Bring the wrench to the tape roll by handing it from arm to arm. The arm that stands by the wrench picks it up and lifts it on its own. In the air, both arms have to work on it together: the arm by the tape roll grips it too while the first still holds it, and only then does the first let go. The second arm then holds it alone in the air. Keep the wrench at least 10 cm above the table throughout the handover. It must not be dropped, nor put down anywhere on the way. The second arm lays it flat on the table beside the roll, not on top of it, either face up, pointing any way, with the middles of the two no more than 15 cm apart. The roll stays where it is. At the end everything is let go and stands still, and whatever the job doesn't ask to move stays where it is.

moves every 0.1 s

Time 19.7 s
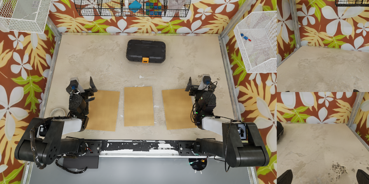C571 R585689330515522596599493486094 L426687329481516597598498519093

R502501496497501501460
R505502491493503503460
R509503483487506505471
R513506477482509508492
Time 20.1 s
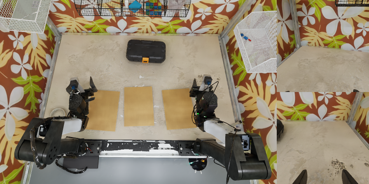C571 R586687327515527595599495485050 L426687329481516597598498519093

R519513470474512510495
R523520464468515512500
R524526457463516513500
R523531452460516514500
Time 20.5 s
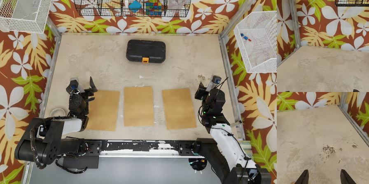C571 R592687319523549584596501473047 L426687329481516597598498519093

R521531448460516515500
R518528446461515516500
R515523446463514517500
R513519448464514518500
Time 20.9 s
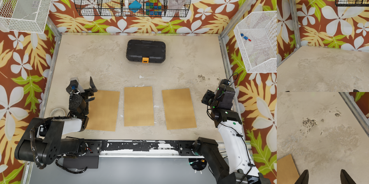C571 R601692306526577558590502457047 L426687329481516597598498519093

R510517451467513517500
R507514454469512517500
R504510460475510514500
R502507467479508512500
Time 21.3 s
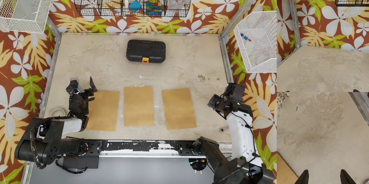C571 R605696295520593530583500444047 L426687329481516597598498519093

R498503478487505509500
R497501487492502506500
R496498493496501504500
R497497497498500502500
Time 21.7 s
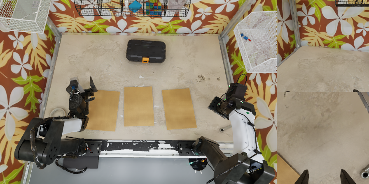C571 R605698291516596522581499442047 L426687329481516597598498519093

R498496498
R499496499
R499497500
hold
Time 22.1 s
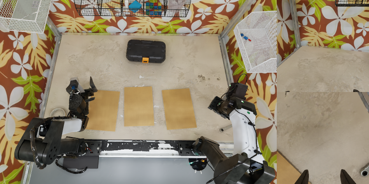C571 R605697291516596521581500442047 L426687329481516597598498519093

hold
hold
hold
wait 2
R508501493501505499500
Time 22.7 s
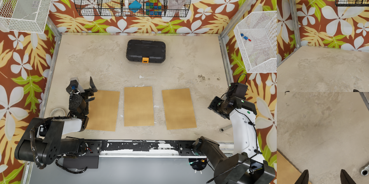C571 R605697290515597521581500442047 L426687329481516597598498519093

R514503486502509498500
R526507473503516496500
R533512463504521494500
R538516458505524493500
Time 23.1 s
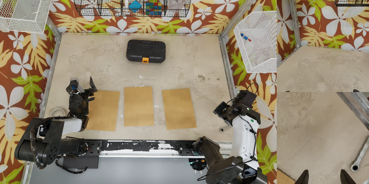C571 R611698283520596520571501429047 L426687329481516597598498519093

R540518459505524491500
R537521465505522490500
R534523471505519490500
R527524482504515490500
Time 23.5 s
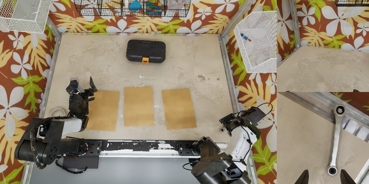C571 R622706268530594516545501410047 L426687329481516597598498519093

R522523490504512490500
R515514498503506492500
R512507500502504493500
R510501500501503494500
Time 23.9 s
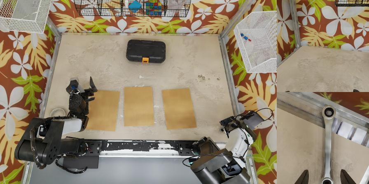C571 R625710267535592517539502408047 L426687329481516597598498519093

R507502499500502495500
R504503497499502497500
R503504497499501497500
R502503497
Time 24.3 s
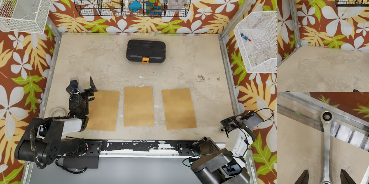C571 R626710267538591517538501408047 L426687329481516597598498519093

R501502498
hold
hold
hold
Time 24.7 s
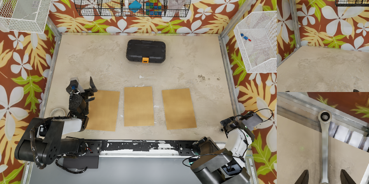C571 R627711267539591516538500407047 L426687329481516597598498519093

hold
hold
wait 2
R500503500
R501506500
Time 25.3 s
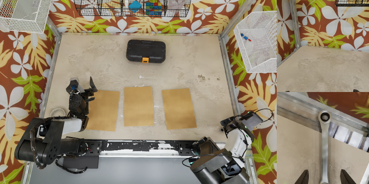C571 R627711267539591516538500407047 L426687329481516597598498519093

R502507500
R502508500
R502508500
R502507501
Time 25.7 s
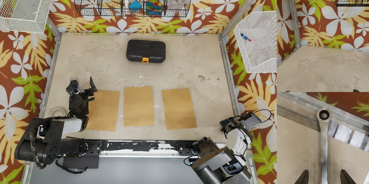C571 R627713266539591516537500407047 L426687329481516597598498519093

R502508501
R502508501
R502508501
R502508501
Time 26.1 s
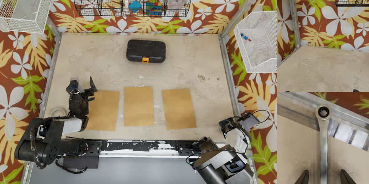C571 R627715266539591515537500407047 L426687329481516597598498519093

R502508502
R501508501
R498511500
R496513498
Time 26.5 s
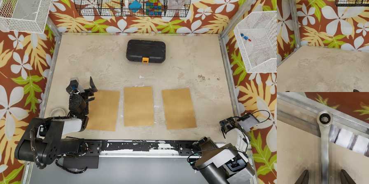C571 R629716267542589518537501407047 L426687329481516597598498519093

R500500500500500500500
R500500500500500500500
hold
hold
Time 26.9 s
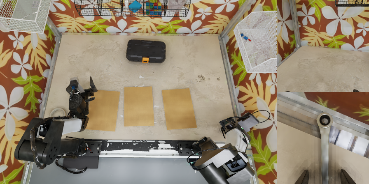C571 R629715268543589518537501407047 L426687329481516597598498519093

R500501500500500500460
R500500500500500500460
R500500500500500500473
R500500500500500501485
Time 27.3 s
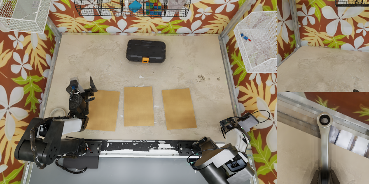C571 R629716268543589518537501407016 L426687329481516597598498519093

R500500500500500500485
R500500500500500500485
R495492499
R491483498
R478468500502499501490
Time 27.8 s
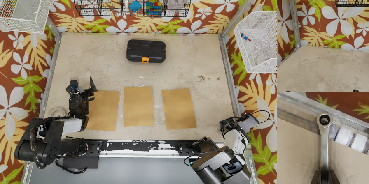C571 R628715267543589518537501407016 L426687329481516597598498519093

R469457504504498502490
R457450511511495506490
R446453514515493511490
R436461518518491516490
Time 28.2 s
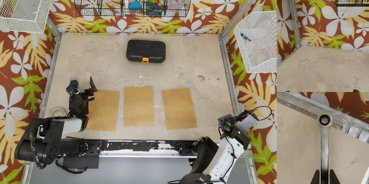C571 R619699272544584531544510411016 L426687329481516597598498519093

R431465523519488519490
R430469526519488522490 L504498499500503497500
R432467528520489522490 L509496499499505493500
R433466531521489523490 L518492498498510486500
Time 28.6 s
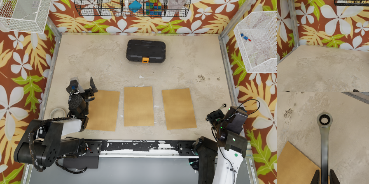C571 R595689282519581556557537427016 L427687328484518597598495517093

R435465534521490523490 L526489497498514481500
R438464536521491524490 L534488497495519475500
R439460541522491524490 L541491497492523471500
R439458544522491525490 L545493496489526468500
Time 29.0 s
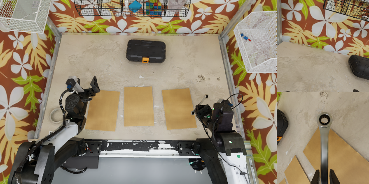C571 R574683290491573568558559444016 L436680327505519598596473500093

R437458546522490526490 L547495495486527467500
R434459546521488527490 L549495494484527467500
R432460545521486528490 L551492493484527467500
R430463542519483529490 L551488493484527468500
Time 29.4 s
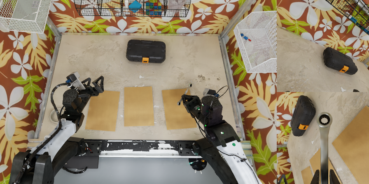C571 R556678302467560573550577460016 L449678326535525590581443484093

R428461539519481530490 L550486493484527468500
R426458536520479531490 L550485493483528469500
R424454532521478532490 L550485493482528469500
R423453527521477532490 L551484493482528470500
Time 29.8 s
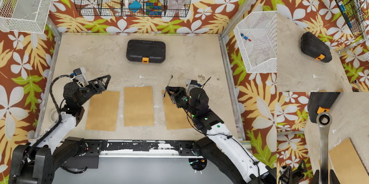C571 R535677312442545569536589472016 L462675326563525574556419481093

R423451523520476533490 L551481494482528470500
R428449517520476533490 L551478494483528471500
R433448512520477532490 L551474495484529471500
R443445508520480529490 L550473496485529472500
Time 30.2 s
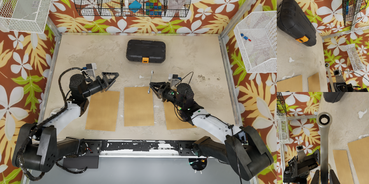C571 R517679317424529558521596480016 L474674326582520554531405489093

R452442504520483526490 L549473496485529473500
R469445501518488520490 L549474496488524478500
R482453499515492515490 L550473497491520482500
R490462499512495510490 L546474499497513488500
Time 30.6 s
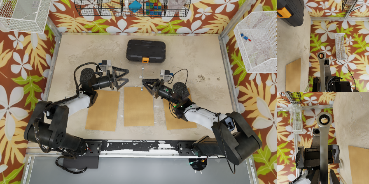C571 R507672319415510551506599490016 L490672326595508531508400503093

R493470500509496508490 L541478503500507492500
R493475500508497506490 L533484505502503495500
R494478499507497505490 L529489508502500497500
R495481499507497504490 L523493510502498498500
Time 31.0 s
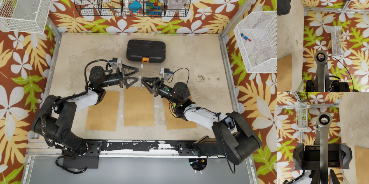C571 R506667319414503550501600496016 L503667326597503522502400504093

R497488499504498502490 L520495510502498499500
R498495499 L513496509
L507497507
L503498505
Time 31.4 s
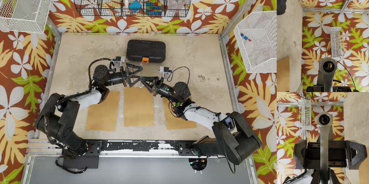C571 R505664319413500549500600498016 L507666327597502523501400503093

L502499504
L503499504
L503499503
L502499503
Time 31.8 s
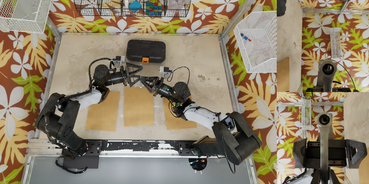C571 R505664319413500549500600498016 L507666328597502524501400503093

L502500501
hold
hold
hold
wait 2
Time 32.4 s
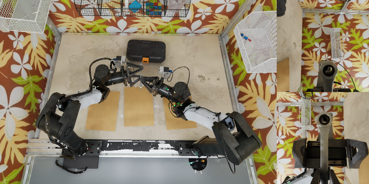C571 R505664319413501549500600498016 L507666328597502524501400503093

L495496503
L490492506500499500500
L491493506
L493495503
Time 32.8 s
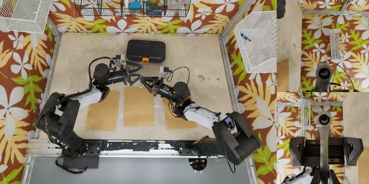C571 R505665319413501549500600498016 L507666329597502525501400503093

L495496500
L496496499
L496495499
L496495499
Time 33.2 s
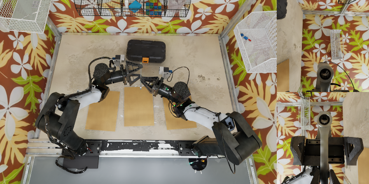C571 R505665319413501549500600498016 L506666330597503525502400504093

L496495499
L497494499
L499493498
L500494498
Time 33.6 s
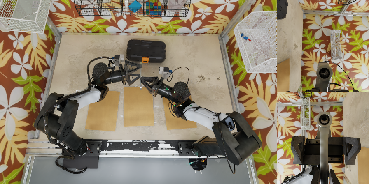C571 R505665319413501549500600498016 L506666330597503525502400504093

L500496499
hold
hold
hold
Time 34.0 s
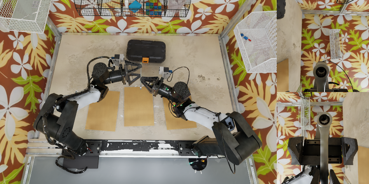C571 R505665319413501549500600498016 L506664329597502524501400503093

L500500500500500500460
L500500500500500500460
L500500500500500500460
L500500500500500500460
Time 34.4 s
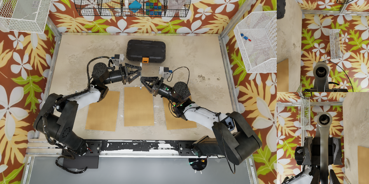C571 R505665319413501549500600498016 L505664329597502524501400503035

L500500500500500500460
L500500500500500500475
L500500500500500500484
L500500500500500500484
L500500500500500500484
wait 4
R500500500500500500540
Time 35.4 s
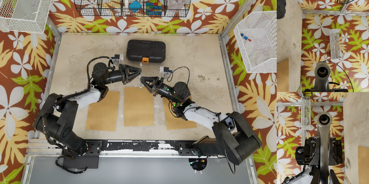C571 R505665319413501549500600498016 L506665329597502524502400504017

R501500500500500500540
R501500500500500500532
R502501500
R505502498 L491500500
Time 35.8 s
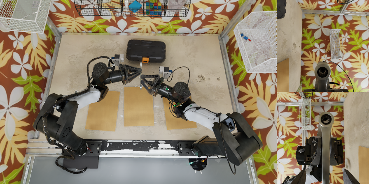C571 R505664319413500549500600499055 L505665329597502524502400504017

R508502497 L482500500
R514503493 L463501498500498503490
R520506489 L450502493500496506490
R525508487 L443506487500491513490
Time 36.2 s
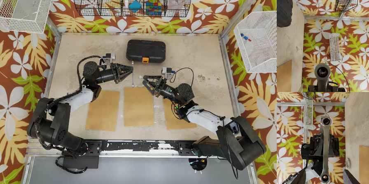C571 R509662316413499549499600500055 L493663331595505530504400503017

R526508486 L443510483500488520490
R524509486 L445518480497487526490
R522511486497498499500 L445528479494485529490
R516512488496498498500 L443539478489484532490
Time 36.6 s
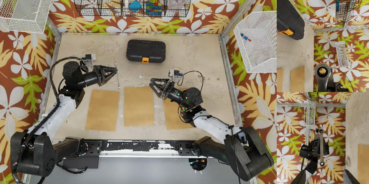C571 R517661313413497550498600502055 L474659326587521545524403500017

R512513490496498498500 L442543477487485533490
R506512493496498498500 L441541475487486534490
R504513496496499498500 L441538472487488534490
R503514498495499498500 L442537467486490534490
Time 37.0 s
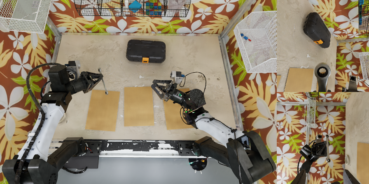C571 R518661311413497549498600503055 L456666321567548556550415514017

R503513499495500498500 L442537464485492534490
R503513499495500498500 L443538461483494534490
R502513499496500499500 L444538460482496534490
R502511499497500499500 L446539458480497534490
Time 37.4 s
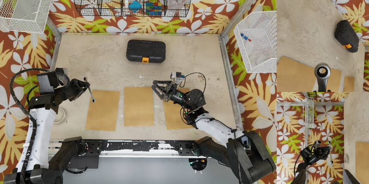C571 R519663311413499549499600500055 L438674312542572555572436529017

R501507500 L447539458480499533490
R500503501 L449541458479500533490
R500503501 L450542459478500532490
R500502501 L453548459476501532490
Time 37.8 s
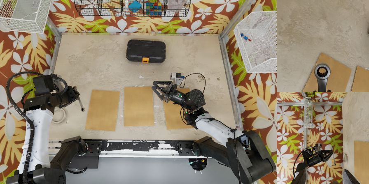C571 R519664311413500548500600499055 L423682304515589544586466539017

L455555457474501531490
L461563460477501524490
L465567465481501519490
L474560476488501512490
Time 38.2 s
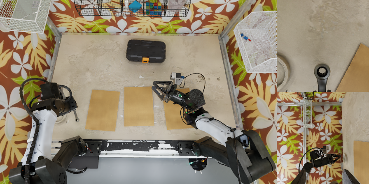C571 R519665311413500549500600499055 L413700293496597525590492543017

L483550487493502508490
L489530497498502506490
L493517500499502504490
L495509498498501503490
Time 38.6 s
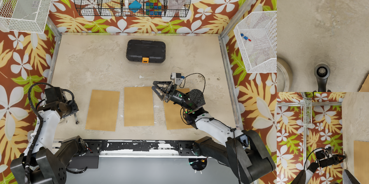C571 R519665311413500549500600499055 L410708292492596525591497542017

L497508495497501502490
L498509492495500502490
L498510490495500501490
L499509490495500501490
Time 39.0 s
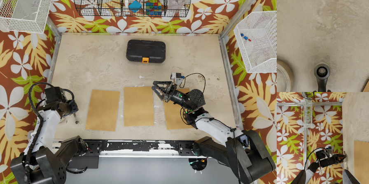C571 R519664311413500549499600499055 L409709292491596525591498541017

L500507492496500500490
L500503496
L501502497
L501501498
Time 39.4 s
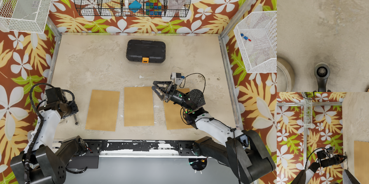C571 R519664311413500549499600499055 L409710291490597522591500541017

L501500498
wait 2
L501503499
L501506499
L501507500
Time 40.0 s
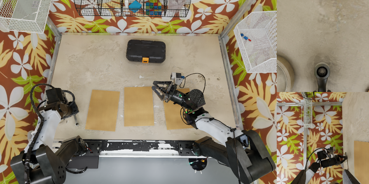C571 R519664311413500549499600499055 L410711290491597521591500541017

L500508502
L499508505
L499507505
L499507505
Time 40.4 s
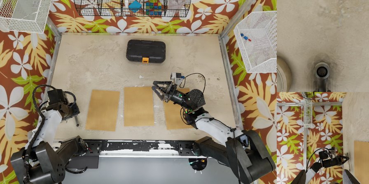C571 R519664311413500549499600499055 L410714289491598520591500541017

L499506506
L498506506
L499507506
L499507506
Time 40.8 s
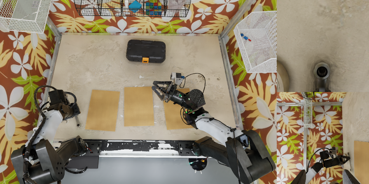C571 R519664311413500549499600499055 L410716289491597521591500541017

L499508504
L500510501
L502513499
L500500500500500500490
hold
L500500500
L501499500
L501498499
L501498499
L501498499500500500521
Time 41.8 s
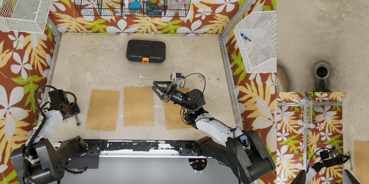C571 R519664311413500549499600499055 L409716291490597523591500541018

L501498499500500500521
L501498499500500500518
hold
hold
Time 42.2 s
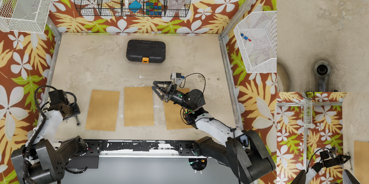C571 R519664311413500549499600499055 L409716290490597522591500541037

L500498502
L500493502
L500487501
L500474500
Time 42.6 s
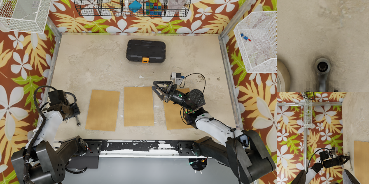C571 R519664311413500549499600499055 L410715289490597521591500541037

L500462499
L503456495
L506456487
L508464481496500499500
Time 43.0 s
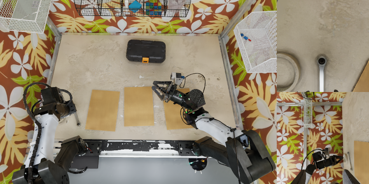C571 R519664311413500549499600499055 L410700290488596526591500541037

L509470479495500498500
L507483484495500498500
L505492490496500498500
L503498495497500499500
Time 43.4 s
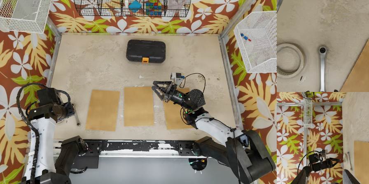C571 R519664311413500549499600499055 L411695285489597523591500542037

L502498499
L501497502
L500497503
L500496504
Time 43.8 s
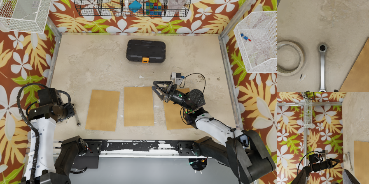C571 R519664311413500549499600499055 L412695284490597522591500541037

L500497504
L500499502
hold
hold
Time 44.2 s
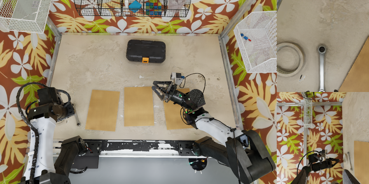C571 R519664311413500549499600499055 L412694285490597522591500541037

hold
hold
hold
hold
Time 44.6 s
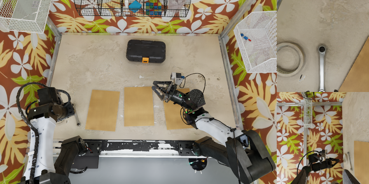C571 R519664311413500549499600499055 L412694285490597522591500541037

hold
hold
hold
hold
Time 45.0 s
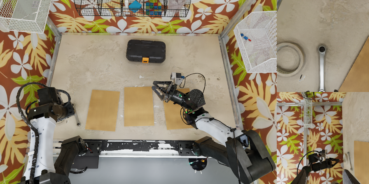C571 R519664311413500549499600499055 L412694285490597522591500541037

hold
hold
hold
hold
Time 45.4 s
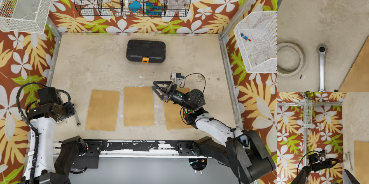C571 R519664311413500549499600499055 L412694285490597522591500541037

done
